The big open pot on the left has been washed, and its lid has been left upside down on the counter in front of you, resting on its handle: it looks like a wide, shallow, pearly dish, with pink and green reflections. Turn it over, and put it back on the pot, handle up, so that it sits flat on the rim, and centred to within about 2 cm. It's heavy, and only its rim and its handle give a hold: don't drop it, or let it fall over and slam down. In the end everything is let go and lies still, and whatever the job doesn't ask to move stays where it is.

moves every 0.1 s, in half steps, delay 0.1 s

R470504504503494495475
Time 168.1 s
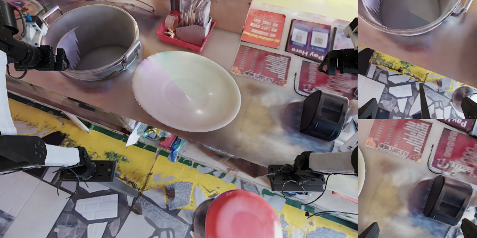C564 R622627355501589545600499500095 L399626360499589546600501501094

R441508505504490493475
R441506505506490492487
R442502501510494491500
R442502501511498489500
R427506499511494489500
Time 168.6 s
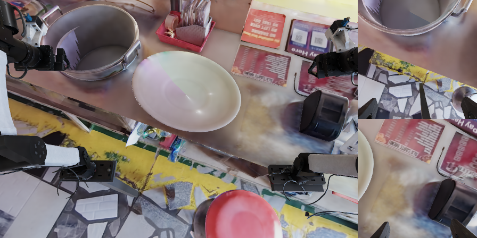C564 R608629355500589547599494512071 L399626360499589546600501501094

R449502501510500491500
R456504499512504491500
R449504495514502490500
R431508489513496488500
R453502494512500493500
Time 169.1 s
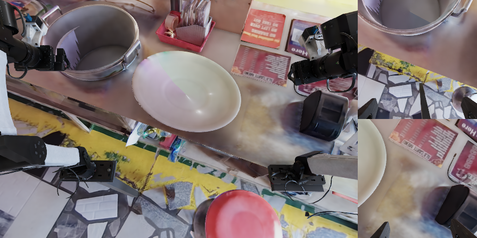C564 R593632353501587550596486523071 L399626360499589546600501501094

R459502492512504493500
R454506490514504490500
R433510483514498490500
R454506490512502493500
R458508490512504491500
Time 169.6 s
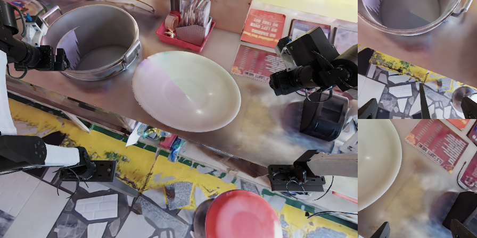C564 R579634348500584554593480530071 L399626360499589546600501501094

R451512488512502491500
R435516480511498489500
R455514487510502491500
R458512489512504491500
R454512483512502491500
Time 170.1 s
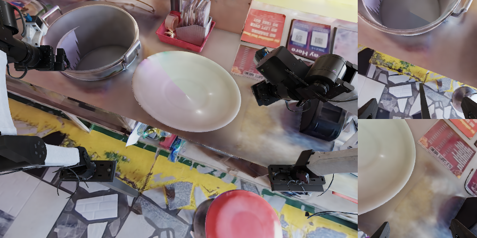C564 R567637344502582558590474534071 L399626360499589546600501501094

R438516475513496488500
R456512483511500489500
R459508484512500491500
R454504481514500490500
R439506473516496490500
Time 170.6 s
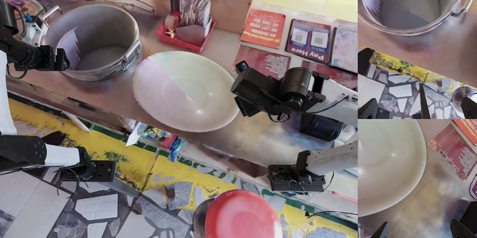C564 R555642338503579561585467540071 L399626360499589546600501501094

R454502481512498493500
R458502482514498492500
R454498481514498492500
R437502473516494490500
R453502479514496490500
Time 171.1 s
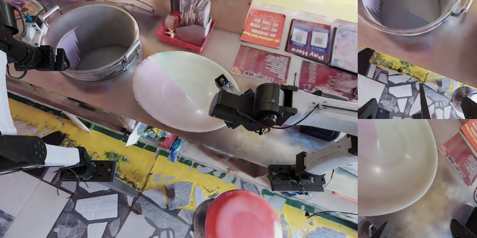C564 R541645332501577564580461545071 L399626360499589546600501501094

R456504483513496488500
R452502482516494490500
R436504476515490488500
R456504481513494488500
R454506483513494488500
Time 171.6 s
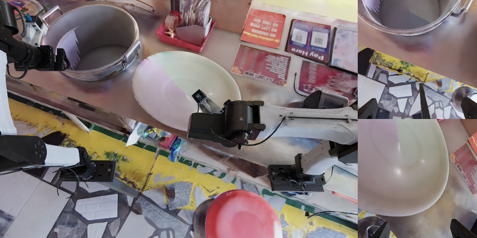C564 R529649326500574567575455549071 L399626360499589546600501501094

R452504484515492488500
R436508478517488487500
R454508483515490488500
R453510488517490485500
R448506491516488483500
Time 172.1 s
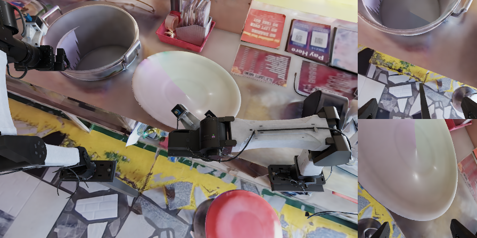C564 R516654321499571570568449553071 L399626360499589546600501501094

R430510486518484483500
R451510488516486481500
R455514493517484479500
R448512499519482476500
R436512501519480478500
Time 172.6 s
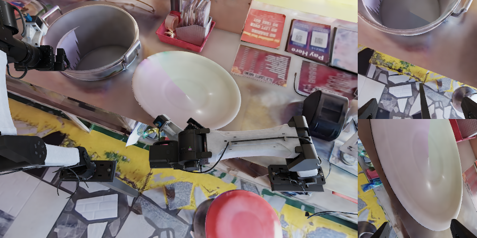C564 R502658318496568573561443556071 L399626360499589546600501501094

R451514501517482479500
R462512506517484477500
R468506513517484479500
R467502515516486483500
R475506515516488481500
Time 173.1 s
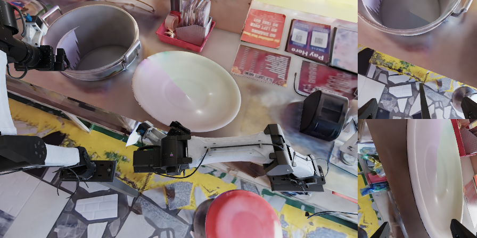C564 R492662318494565576550436559071 L399626360499589546600501501094

R477506516515490486500
R481504515513492486500
R485504514513494488500
R485502512511494489500
R488504516511494489500
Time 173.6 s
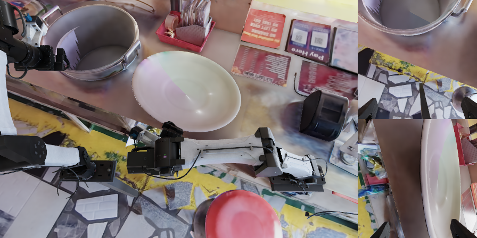C564 R487663318492563577544433559071 L399626360499589546600501501094

R490504515511494489500
R493502514512496491500
R497502513511498493500
R499500513511500493500
R499500513509502494500
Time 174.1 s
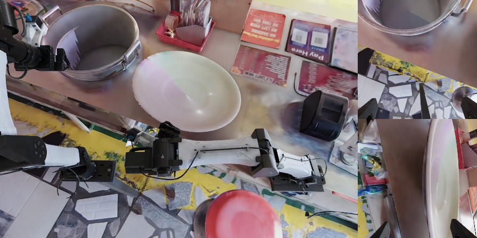C564 R486664318491562578540431560071 L399626360499589546600501501094

R501500512509502494500
R506500513509502494500
R511502511508502492500
R508502508505500495500
R505504505503500495500
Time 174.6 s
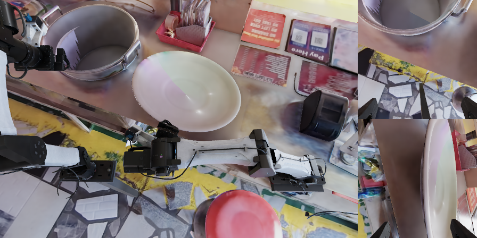C564 R485663320492560580541429558071 L399626360499589546600501501094

R504506501
hold
hold
hold
hold
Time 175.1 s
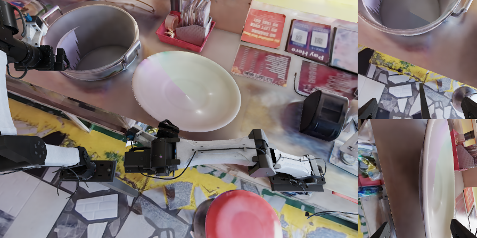C564 R486664320493559580539428557071 L399626360499589546600501501094

hold
hold
R498496499
R498496499
R498508525501500502478
R497520551501500502478
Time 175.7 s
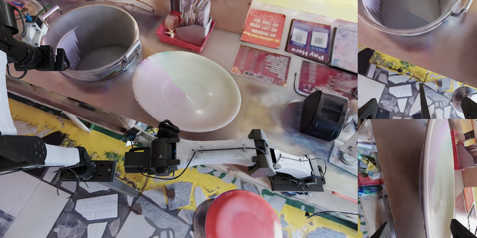C564 R486665320494559580538427557060 L399626360499589546600501501094

R496516549499502502488
R489498553499502511500
R480490543500498515500
R483498536499496513500
R483490523499496513500
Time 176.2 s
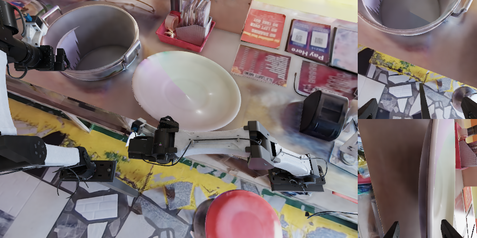C564 R487673331499559581535425556049 L399626360499589546600501501094

R482484519498498515500
R482480519498498515500
R486482518497498513500
R490484517497498511500
R490482515497498511500
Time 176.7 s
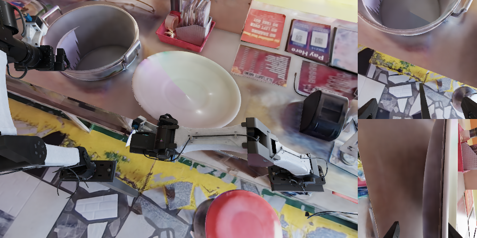C564 R486677336498559581535425555049 L399626360499589546600501501094

R489480511497498513500
R489480511497498513500
R489480511497498513500
R488476507495500514500
R489474505495500512500
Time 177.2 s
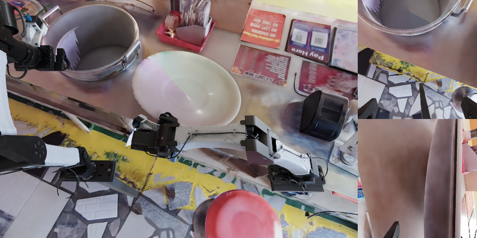C564 R486678338497558581535424555049 L399626360499589546600501501094

R491476505495500512500
R491476505495500512500
R491476505495500512500
R491476505495500512500
R493476504497500511500
R493476504498500509500
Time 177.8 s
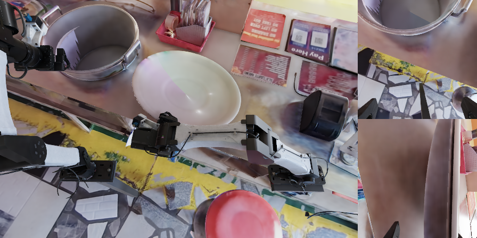C564 R486678339496559580537426557049 L399626360499589546600501501094

R494482500500500506500
R494490493
R495498491
R498500494
R499500496
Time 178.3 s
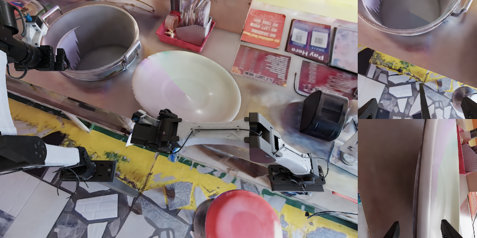C564 R485675340495560580540428556049 L399626360499589546600501501094

R499500496
R499500496
R499502496
R501502496
R501502498
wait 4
R502502501500500500460
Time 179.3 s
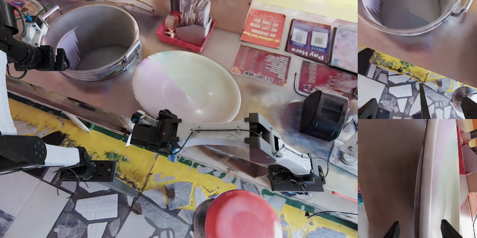C564 R485675339494560580539428557049 L399626360499589546600501501094

R502502501500500500460
R502502499500500500472
R503498503504502499489
R506492507508502498491
R506492509508502498491
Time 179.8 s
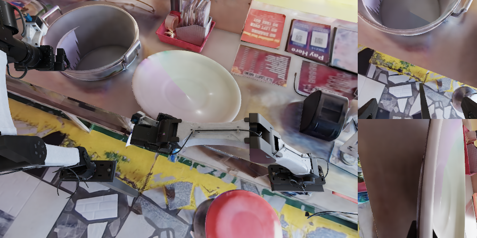C564 R484676338493562578539430559010 L399626360499589546600501501094

R506492507508502498491
R506492507508502498491
R506492509506502498491
R506492507506502498491
R506492507506502498491
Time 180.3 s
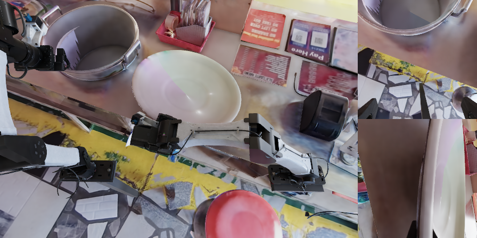C564 R484677338493562579539429559010 L399626360499589546600501501094

R503490505
R503490505
R503490505
R503490505
R502490506
R501492504
R501492504
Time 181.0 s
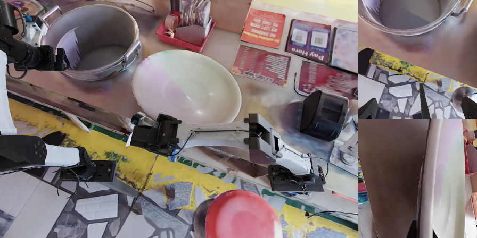C564 R484677338493561579540429558010 L399626360499589546600501501094

R501492504
R501492504
R501492504
R501492504
R501492504
R501492504
R501492504
R501492504
R497468488496498507491 L500500500500500500460
R493444475490498515491 L500500500500500500460
R496416468486496524491 L500500500500500500480
R497392464485496531491
R494372460486496535491
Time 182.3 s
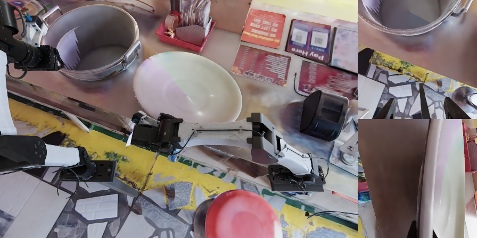C564 R485674337492564576543433561010 L399626360499589546600501501055

R493394467491496529491
R494400470493496527491
R499402473493496527491
R501390473489496530491
R498398476491496529491
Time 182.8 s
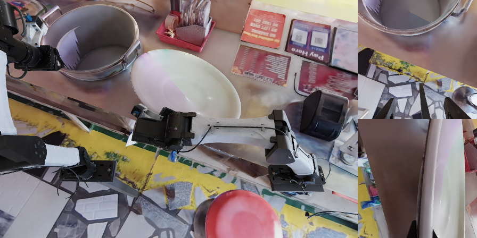C564 R487658332483567572553444564010 L399626360499589546600501501055

R497386474492494533491
R497382472491494536491
R498376468489492538491
R493398473490492534491
R494396470491492536491
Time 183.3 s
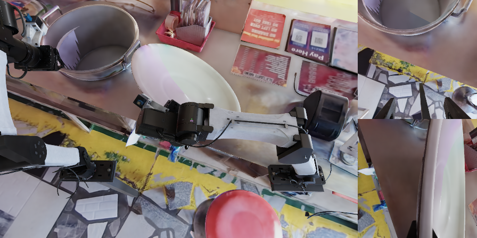C564 R489642329474567570560455566010 L399626360499589546600501501055

R492392471488490540491
R492382469487490545491
R490368470486488549491
R488356470486486556491
R486356471486484557491
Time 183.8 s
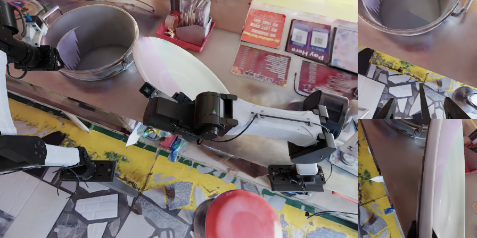C564 R491630327466566567565465567010 L399626360499589546600501501055

R485356473488480557491
R477354477491478558491
R470354479491476560491
R466350482496472563491
R465340486499468565491
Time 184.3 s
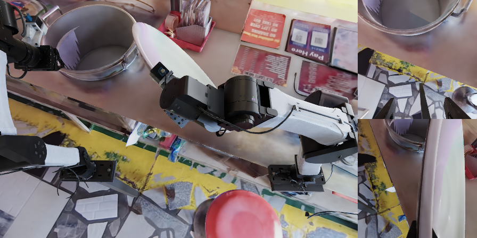C564 R495613324451561562568482571010 L399626360499589546600501501055

R461358486501470560491
R457350485504468561491
R454338481507464566491
R449352478506464562491
R450360474506468561491
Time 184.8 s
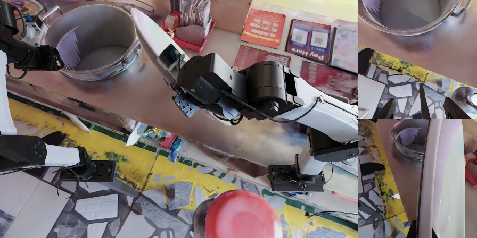C564 R496605326444557560566487574010 L399626360499589546600501501055

R453340473507464566491
R452352474506466562491
R452358474506468561491
R452364474505470559491
R451366472505472559491
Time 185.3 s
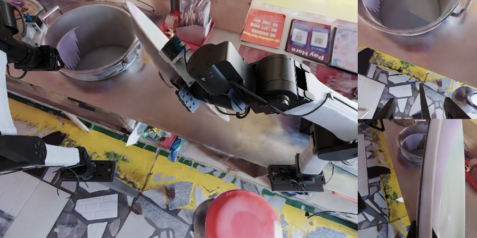C564 R496601326439555557563490577010 L399626360499589546600501501055

R453364471505472559491
R453364473505474559491
R456348474507470564491
R457362478506474561491
R464354483507472564491
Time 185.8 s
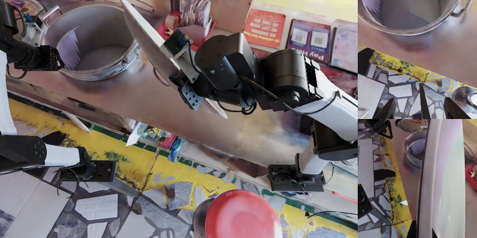C564 R496594325431549553558494581010 L399626360499589546600501501055

R469346484505470567491
R471344485505468567491
R478334479503464572491
R471348475503466567491
R477336469501462574491
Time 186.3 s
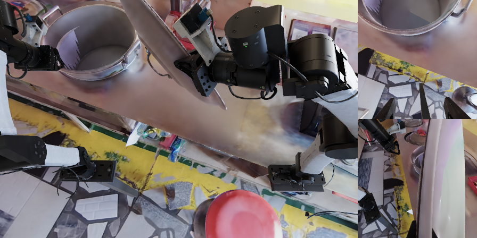C564 R500584327423542548553501585010 L399626360499589546600501501055

R470350467504466569491
R464360466505470565491
R462360467505470565491
R476350473496464571491 L512500499
R474354474496466569491 L512500499
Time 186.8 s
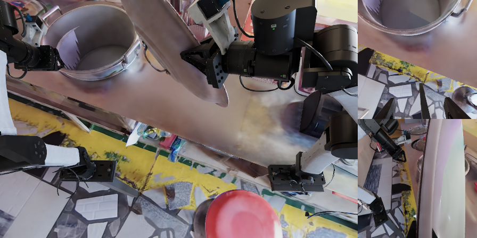C564 R502579327418538543549507587010 L399626360499589546600501501055

R474356472499468566491 L510502497
R469358463505472565491 L503502497
R467362461506472562491 L501500498
R484344465498466571491 L515500496503496497500
R482346465498466571491 L515500496
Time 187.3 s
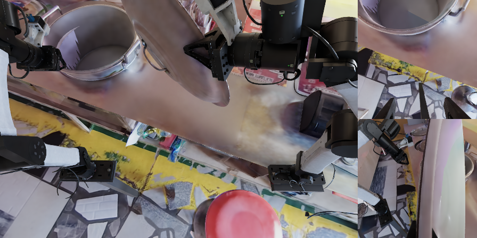C564 R504577328416536540547512587010 L400627360500589545600501500055

R482350463502468568491 L511498495
R478356464509472564491 L501494498
R474360465510474561491 L500494500
R471364470510476560491 L500496500
R490360492499472565491 L528498497508496498500
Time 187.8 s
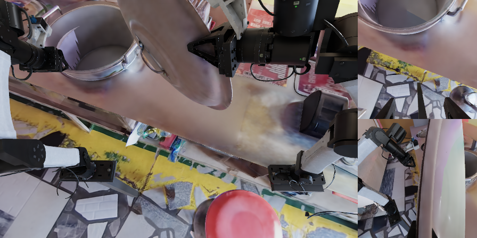C564 R506574327413534535543520588010 L402627359500589546600499501055

R510358514489466569491 L558502491509496495500
R510368514492468564491 L556500491509496495500
R516388521493472560491 L554498494511490493500
R513404519492472554491 L555502498511486493500
R511420526489468551491 L567508497511486493500
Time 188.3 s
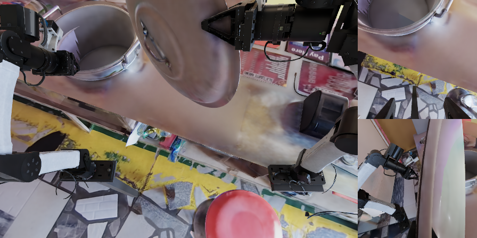C564 R513569337409526532540538583010 L413628357503587549600497499055

R494420508496468547491 L549502497509486494500
R492436510497470544491 L544500501511482493500
R499446513497474542491 L550500501512482493500
R509452516492472541491 L565506497512484493500
R504440507500474539491 L548502500511484495500
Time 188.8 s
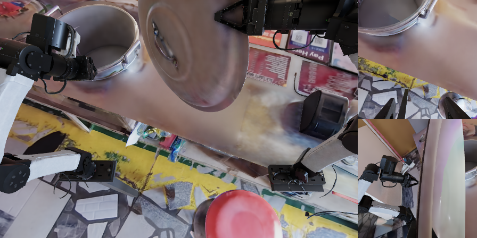C564 R522575348408527529540556572010 L430630354507584554600492500055

R502448508502478539491 L542500503513480494500
R500460506502478537491 L547500504512480493500
R505474509497478534491 L561504502514482492500
R496468501499476533491 L547502506511482493500
R499474504497476534491 L548506510511480495500
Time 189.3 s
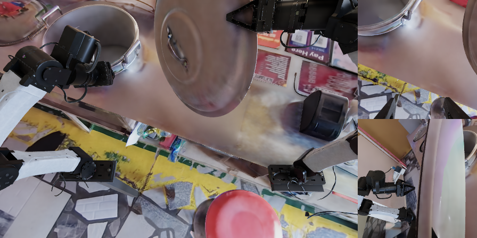C564 R530582356410529533544566561010 L443631352509580559599487502055

R504482507497478534491 L554508508513480494500
R511488510493478537491 L566510505515482494500
R502474499499476535491 L550508507513484494500
R503476497498476538491 L547508512513482494500
R507480496496474540491 L554508510515480494500
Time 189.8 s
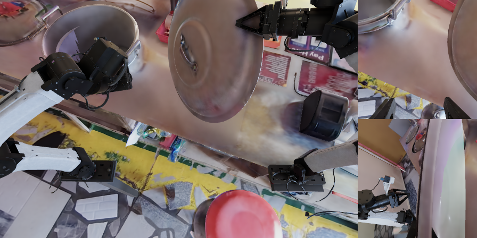C564 R538592364412531537547574548010 L455632351509576564598482507055

R515490494493474543491 L568510507515482494500
R505480486496472538491 L553508506513486494500
R504486484496472538491 L551502511515484494500
R508492483496472540491 L555498512518482491500
R518504481493472543491 L572502508518484491500
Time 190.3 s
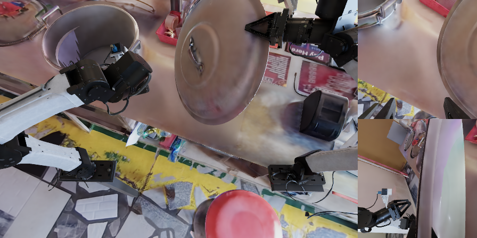C564 R547600368412526541542583537010 L468636350509572568597477511055

R506494476496470538491 L556498510516486491500
R505498474495470536491 L555492512518486489500
R507504471496470538491 L559488513522484488500
R514518465494470539491 L575492511522484488500
R507508463495468535491 L561496511518488491500
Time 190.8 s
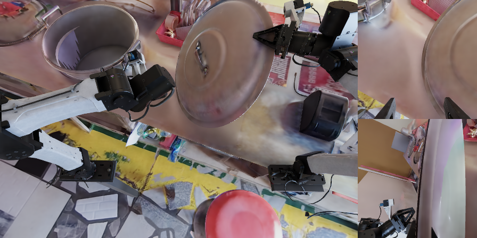C564 R557611370413519545534590527010 L483639349510567574595471513055

R502516462494468533491 L557496514518486491500
R501522458494470533491 L558494516520484489500
R506538453494472533491 L574496513524484488500
R500528454493470529491 L559500511518488491500
R496532455495472528491 L557502512520488490500
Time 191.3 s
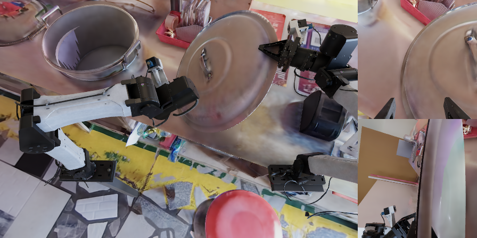C564 R563620370413514548526594520010 L495642350510561579592464516055

R494544454495474528491 L562498515522486488500
R497558451493478529491 L573498516524486488500
R494552454492478525491 L561502513520488490500
R489552459491480521491 L545500513519488493500
R486554462493482519491 L530494513517488495500
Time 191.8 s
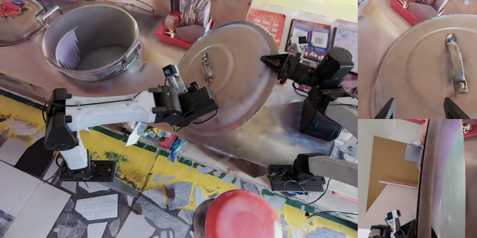C564 R567630367414503550515597520010 L508645350510553584588456517055

R484556465492484517491 L526492514515490496500
R485554469490486515491 L523496510514492498500
R487552474489486513491 L519500509513492501500
R486550477487486512491 L517498508511494501500
R485550481487488512491 L514498507509494502500
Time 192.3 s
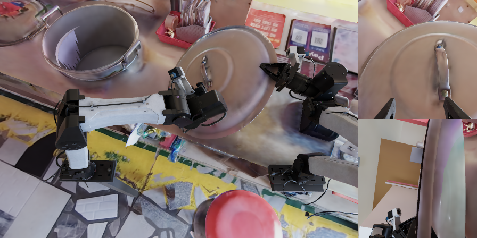C564 R567634364414497551509597522010 L513645352510548587585451517055

R485552481486488510491 L512498505509494502500
R487552481486488510491 L512498505509494502500
R487554481486490510491 L512502505509494504500
R487550481486488508491 L510502506507496504500
R485544483485488506491 L505500505508496506500
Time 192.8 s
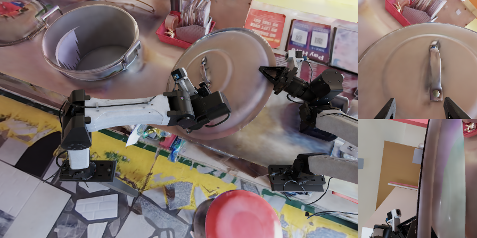C564 R567637363415494552506597523010 L515646352509546588584449518055

R485540483485488506491 L503498505508496506500
R485540483485488504491 L501498504506496507500
R487540483485488504491 L501498504506498507500
R487540483485488504491 L501500504506498507500
R488538485485488504491 L499502502504498507500
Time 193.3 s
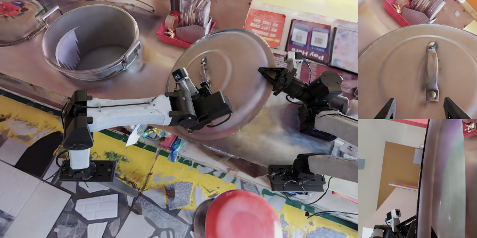C564 R567638363415493552506597522010 L515645352509545589584448518055

R488532485486488502491 L501502502503498505500
R488524485490488501491
R490518486491490498491 L496500501
R493516488493490498491
R493514489495492497491
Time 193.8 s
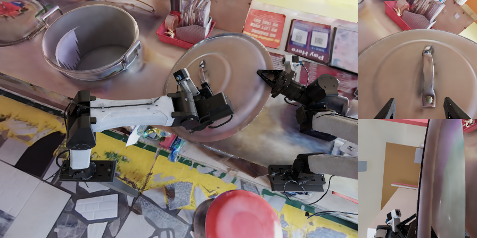C564 R566640363414493551503598518010 L516645353507543590584449518055

R496514493495494497491
R497514497495496497491
R499512498
R500512500
R499512498
R500512500
R500512500
R500512500
R500510500
R498510499
R498510499
R499510498
R499510498
R498508499
R498508499
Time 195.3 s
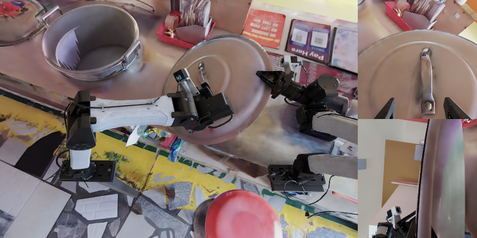C564 R566640362413493549502598518010 L516645353507543590585450518055

R498508499
R498508499
R499508498
R499508498
R498508499
R497506497
R499506498
R499504496
R499504496
R499504496
R499504498
R498504499
R499504498
R499504498
R499504498 L506508523498502499490
R499504498 L515514548498504499490
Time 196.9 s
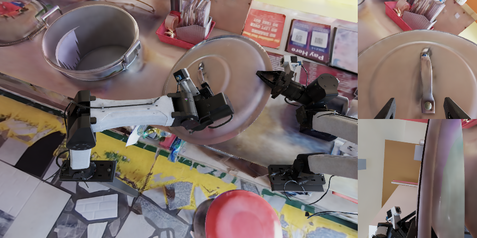C564 R566641362413494549502598517010 L516645353507543590585450517050

R499504498 L515514541498504499494
R499504498 L515522550498504499500
L522532544498506499500
R499504498 L526538543498506499500
L523534533
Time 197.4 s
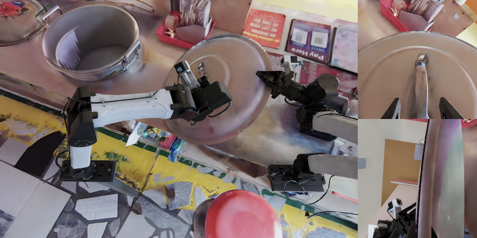C564 R566641362413493549503598518010 L517646361509544589584448517045

L520532528498504499500
L520528522498506499500
L518528522
L516532523
L514534523498502499500
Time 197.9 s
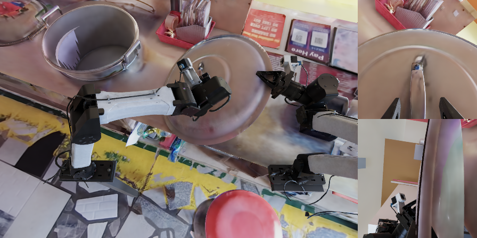C564 R566641362413494549503598518010 L519649365512544589584448515045

L514532521
L514530521
L511528518498502499500
L510524514
L509520510
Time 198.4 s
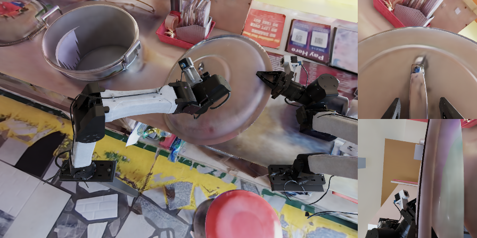C564 R566641362413494549503598518010 L520651368512545588584447515045

L508518506
L508520506
L506518507
L506518507
L505516505
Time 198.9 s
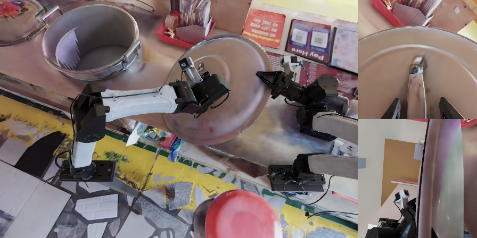C564 R566641361413494549503598518010 L521652368513545588583447515045

L503512503
L501506502
hold
hold
hold
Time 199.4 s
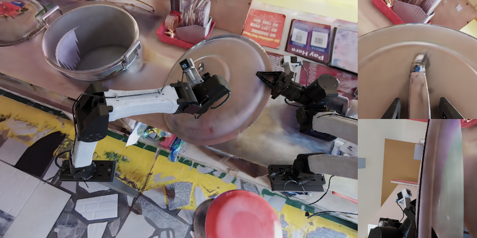C564 R566641361413494549503598518010 L522654369513546588583447515045

hold
L500498500500500500460
L500498500500500500460
L500498500500500500477
L502496499501500498485
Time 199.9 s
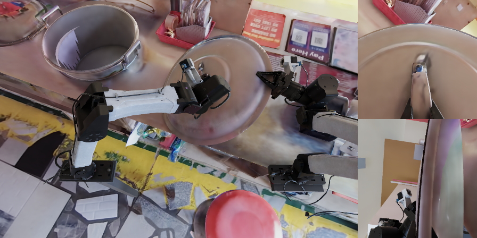C564 R566641362413494549503598518010 L521654369513546588584448515016

L502496499501500498485
L502496499502500499485
L502496499
L502496499
L502496499
L502496499
hold
L502496499
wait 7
R499500502500500500540
R499500502500500500540
R504488507501506504540 L501492502
R519452524515518509522 L502472501502496485490
R522444527519520509515 L505460505503494479490
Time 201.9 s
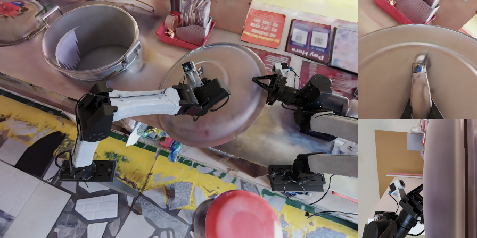C564 R563649358409501541506599509060 L520659369510548587589456514016

R519446526519518509505 L505460505505494478490
R517452524517516508500 L505460503503494479490
R513460519514514507500 L505462503503496481490
R508468514512510505500 L505462503503496481490
R505476509509506502500 L507464502504498482490
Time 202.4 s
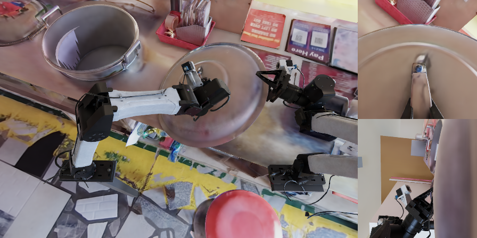C564 R565643360412496547503599514070 L520659369510548587588455515016

R502486506506502500500 L507468502502498485490
L507472502503500487490
R499504498 L507480502502500491490
R520508489498500499500 L504488501
R539510477498502501500 L504494501
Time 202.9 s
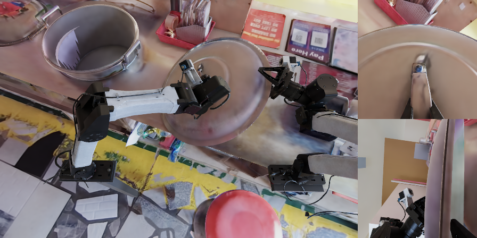C564 R566641361413494548502598518070 L521655369512547588584448516016

R551514466498502501500
R542522456494498500500
R532524456494494500500 L500500500502504506490
R521522461494492500500 L500500500502502506490
R516526467492490500500
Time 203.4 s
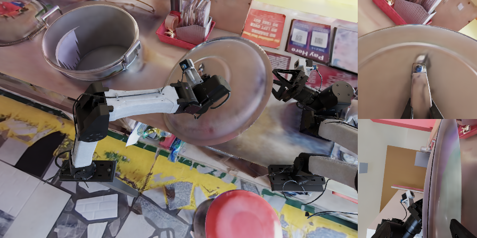C564 R577640358417491554503598521070 L522655369514547587583447515016

R511524470490490501500 L496502499502500506490
R509520471492492500500 L496502501502500506490
R505520472492492500500 L494502502502500506490
R505520474494492500500 L494502502
R506522478492492500500 L496502499
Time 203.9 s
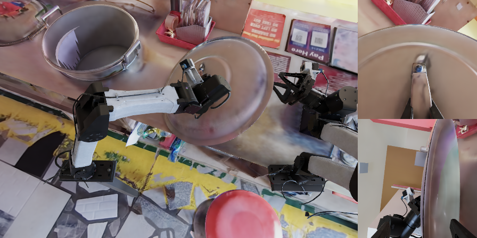C564 R580640355416492554503598520070 L522654369514546588583446515016

R506524478492492500500 L494504500
R501522479492492500500 L494504500
R495522483492492502500 L494504502
R492522486492492502500 L494504500
R493522488490494503500 L496502499
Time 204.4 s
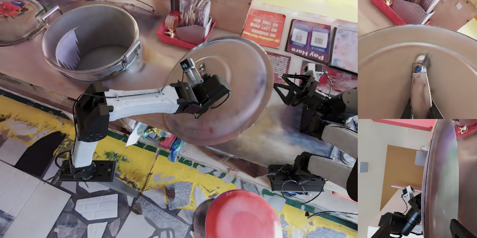C564 R582640354416491554503598521070 L522654369514546588584447515016

R493522489490494501500 L496504499
R493524489490494501500 L494504500
R495520491492496500500 L494502502
R496516493492496500500 L494504502
R497508497 L496502499
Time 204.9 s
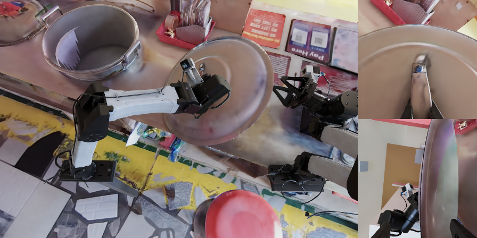C564 R582642353415492552502598518070 L522654369514546588584447515016

R499504498 L496502499
L496502499
L494502502
L496502501
L496502501
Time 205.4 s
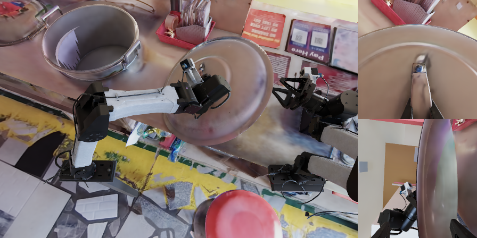C564 R581643352415494551502599516070 L522654369513546588584448515016

hold
hold
hold
L489490505500506506490
L480478511497510511490
L468460519495514522490
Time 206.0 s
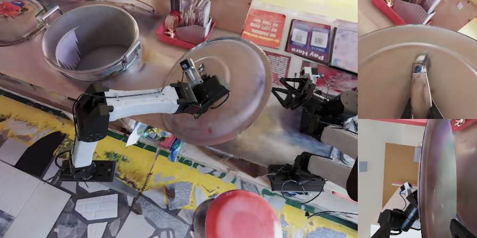C564 R582643352415494552502599516070 L520655369512547588586451514016

L460444527495518526490
L453438527492520533490
L454438523492520539490
L455446516491520546490
L456454512490520548490
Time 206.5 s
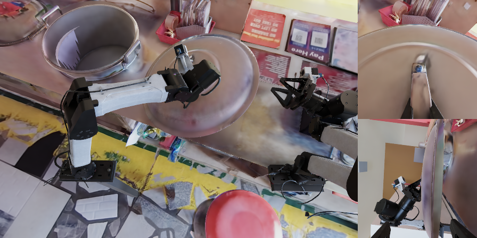C564 R582643352415494552502599516070 L509646375505550586595472510016

L443462511489518553490
L431468514488514555490
L420472519488510547490
L413472521490506540490
L411472522490504534490
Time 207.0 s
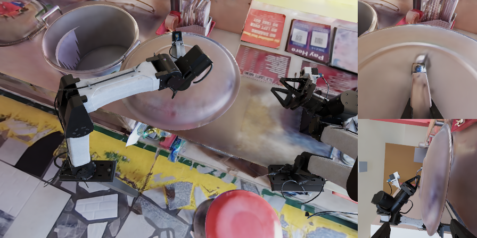C564 R582643352415494552502599516070 L496641380494554584600501507016

L411480522492502523490
L411494522492502517490
L413508523490502511490
L447514518491504506490
L459510523492506500490
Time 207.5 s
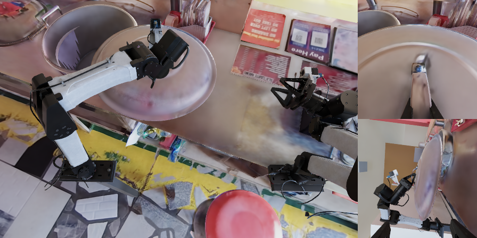C564 R582643352415494552502599516070 L476636385484554583599510512016

L460506529495506495490
L449506532494506493490
L464506526495506495490
L459502532497504495490
L460504537498504494490
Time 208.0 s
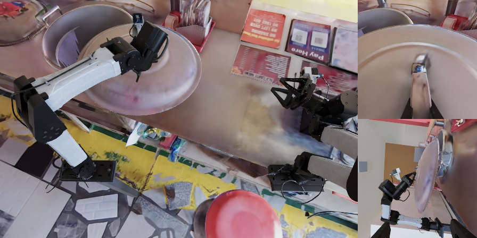C564 R582643352415494552502599516070 L463636390480555581598510517016

L451506542498504492490
L471506532498506492490
L467502538500506492490
L466502542502506491490
L460502550501508489490
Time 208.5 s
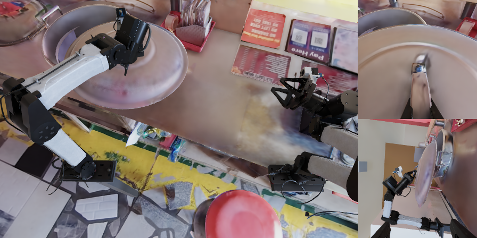C564 R582643352415494552502599516070 L451636395477555580597510522016

L476500542501508489490
L471498547503508489490
L472496549503508489490
L464498557505508488490
L482496548505510488490
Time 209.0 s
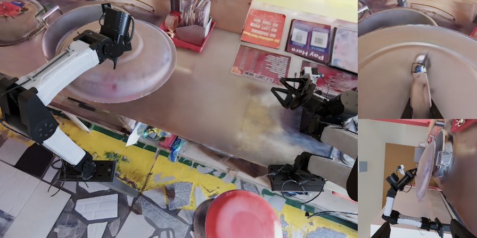C564 R582643352415493552502599516070 L437637403474557578596508527016

L475498554506510490490
L476500558506510490490
L467502569508510490490
L484504562508510490490
L479506570508510490490
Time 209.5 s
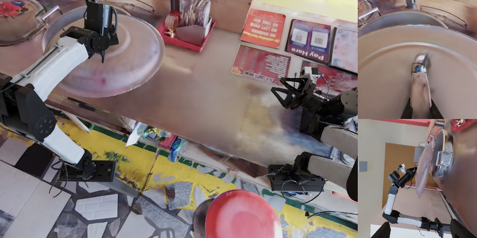C564 R582643352415493552502599516070 L423636408469556577594506533016

L479508576506510490490
L471508586508510490490
L488498578510512489490
L479490578514510490490
L477482583514512490490
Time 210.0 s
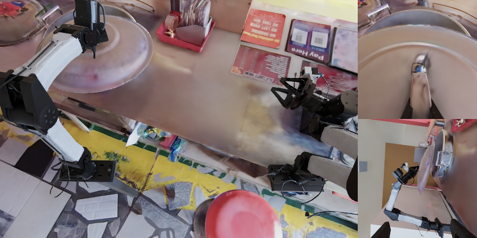C564 R582643352415493552502599516070 L412641414465558573592508538016

L467482594516512490490
L481482584516512490490
L476488581514512490490
L475492583514512490490
L465492592514512490490
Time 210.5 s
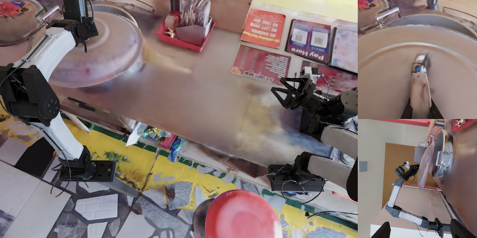C564 R582643352415493552502599516070 L401641421462558572590507542016

L480492580514514492490
L472494580512514493490
L474492581512514493490
L474488588514516492490
L476492581514516492490
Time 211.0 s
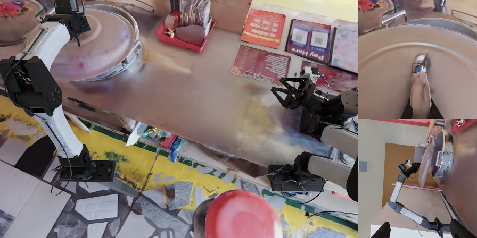C564 R582643352415493552502599516070 L389643431459558571589506546016

L492494562512518493490
L499494560511518493490
L506492561512520493490
L506488562514520492490
L505490559514520492490
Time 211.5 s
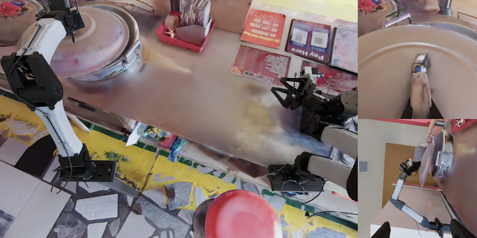C564 R582643352415493552502599516070 L384644434459558570588506547016

L503490557512518493490
L503490557512518493490
L504488555512518493490
L506490552512518493490
L509492549512518493490
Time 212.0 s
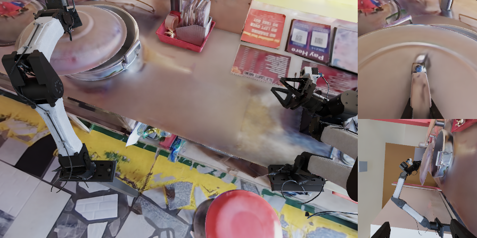C564 R582643352415493552502599516070 L380645437459558570588506547016

L515492548512518493490
L518492545512518493490
L520490544512520493490
L520488544512520493490
L520488544513518494490
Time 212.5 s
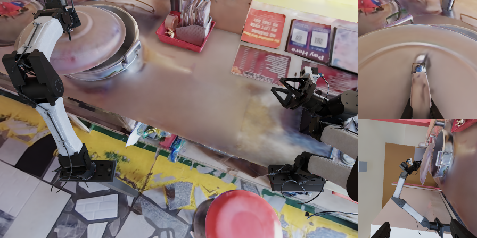C564 R582643352415493552502599516070 L379645438459558570588506547016

L520488538513516494490
L518490528511514495490
L516486521509512495490
L512486515509508495490
L506486509508504498490
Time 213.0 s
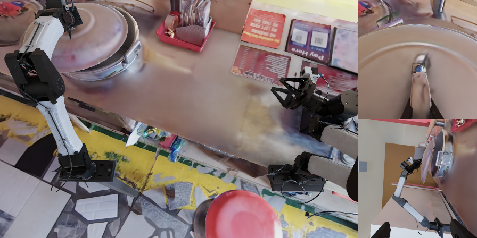C564 R582643352415493552502599516070 L381645442465557574591502541016

L502490506
L498496501
hold
hold
hold
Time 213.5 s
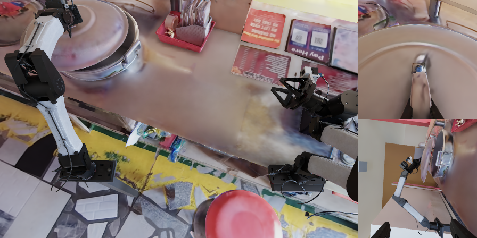C564 R582643352415493552502599516070 L382644443467555577592500540016

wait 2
L505504517
L508508537502500501490
L514518558
L518532566501500502490
L519548565
L526556559
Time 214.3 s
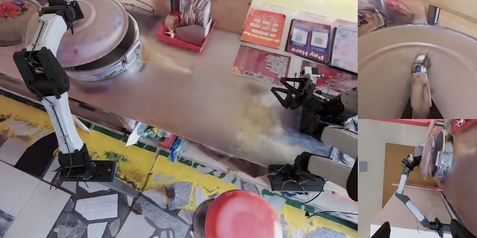C564 R582643352415493552502599516070 L381645453466551579592499540016

L530566544
L531572529494498500490
L522554511494496500490
L514548505
L506544500
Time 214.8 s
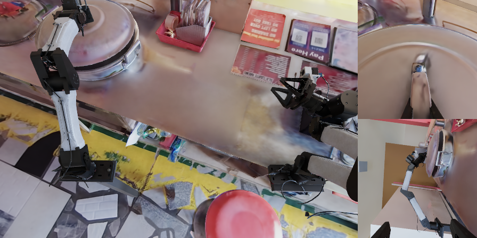C564 R582643352415493552502599516070 L385656461467553578592501538016

L504538499
L507540494
L509530495
L510522497
L510510497
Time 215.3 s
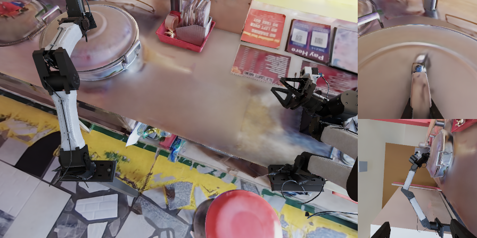C564 R582643352415493552502599516070 L385664461466553578592501540016

L511518493
L511524489494498500490
L513530486494498500490
L512536484489500499490
L514538484489500499490
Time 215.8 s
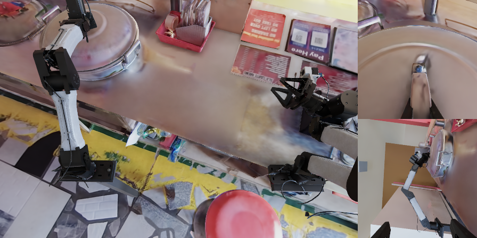C564 R582643352415493552502599516070 L384664462465550579592500540016

L514538484487500497490
L514538482487500497490
L516538481487500497490
L516538481487500497490
L516538481487500497490
L514538484487500497490
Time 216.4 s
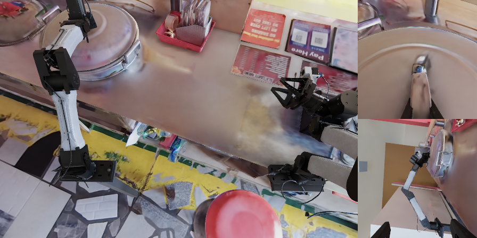C564 R582643352415493552502599516070 L384664462465550579591500541016

L514536484487500497490
L515536486487502497490
L517534487486504495490
L521528492489506497490
L521526492489506497490
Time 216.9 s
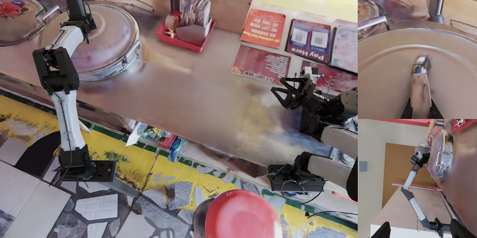C564 R582643352415493552502599516070 L383665461462550578590502543016

L521526492489506497490
L519526493489506497490
L519526493489506497490
L517524495491506496490
L517524495491506496490
L515524496491506496490
L516522498491506496490
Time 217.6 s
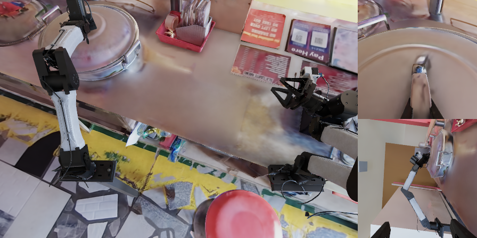C564 R582643352415493552502599516070 L383665460462551577590502543016

L512522499493506498490
L508522500493504498490
L506520500496504499490
L506520500496504499490
L506520500496504499490
L506520500496504499490
L506518500496504499490
L506518500
L504518501
L505516503
L505516503
L507516502
L505516503
L505516503
L505516503
L505514503
L505514503
L504514501
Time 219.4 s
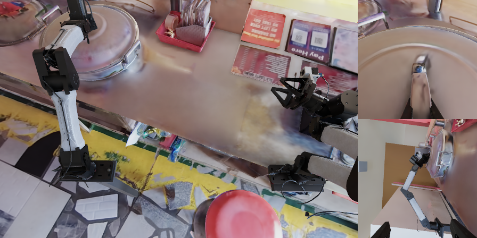C564 R582643352415493552502599516070 L384665460462552577590502543016

L504514501
L504514501
L504514501
L504514501498502499540
L504514501498502499540
L498512501498500501529
L469510492499486504500
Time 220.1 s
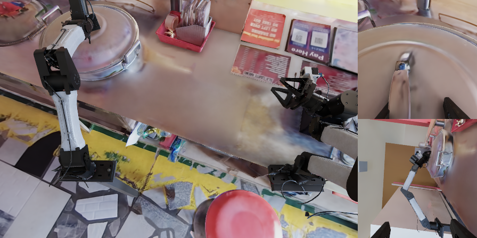C564 R582643352415493552502599516070 L389666461470553579593499536055

L469510492499486504500
L469510492499486504500
L469510492499486504500
L469510492497486505500
L469510492499486504500
L473492484499486504500
L477476477497488505500
L488440454497488505500
L498406432499488504500
L509376409499488504500
L500378430505486505500
L497348435516484506500
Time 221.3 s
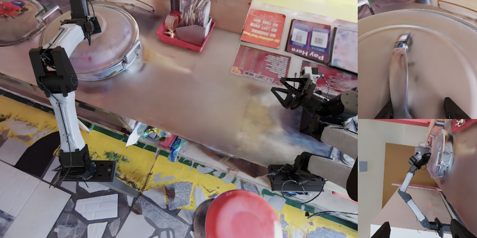C564 R582643352415493552502599516070 L393665452472562573594502534055

L485352460525484508500
L477354475529484509500
L457356493536480509500
L437370498536476509500
L434374499534474510500
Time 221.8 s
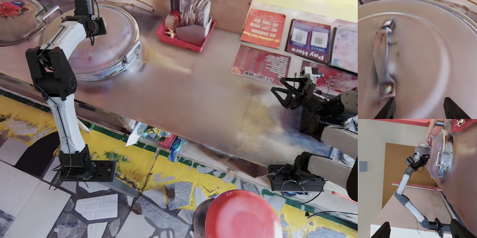C564 R582643352415493552502599516070 L402662445477566571596503529055

L434370499536474509500
L436372501534476512500
L445388502532478510500
L462418504523484508500
L481460505514490507500
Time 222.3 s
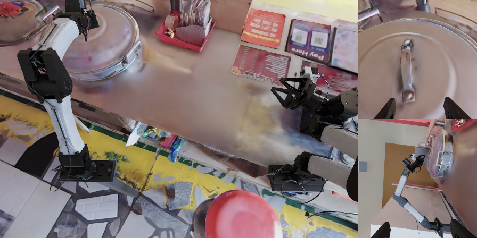C564 R582643352415493552502599516070 L395648445469556576593501538055

L493490506505494505500
L499500504
L502506501
L505508503
L505508503
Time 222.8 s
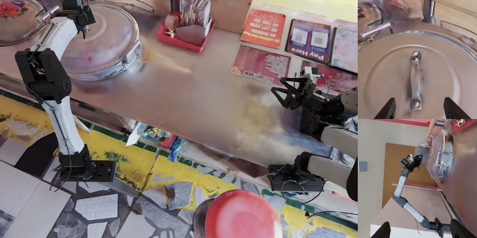C564 R582643352415493552502599516070 L393646445465553577591502541055

L502508501
L502508501
L502508501
L502508501
L502508501
L501508502
L502508501
L501506502
L502506501
L501506502
L502506501
L501506502
L502506501
L500504500
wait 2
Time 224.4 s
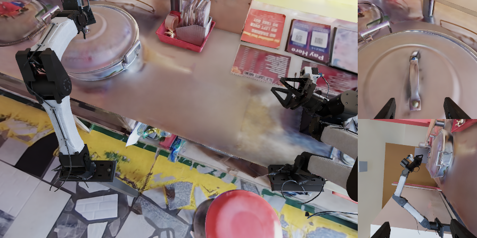C564 R582643352415493552502599516070 L393646446465553577591501540055

done
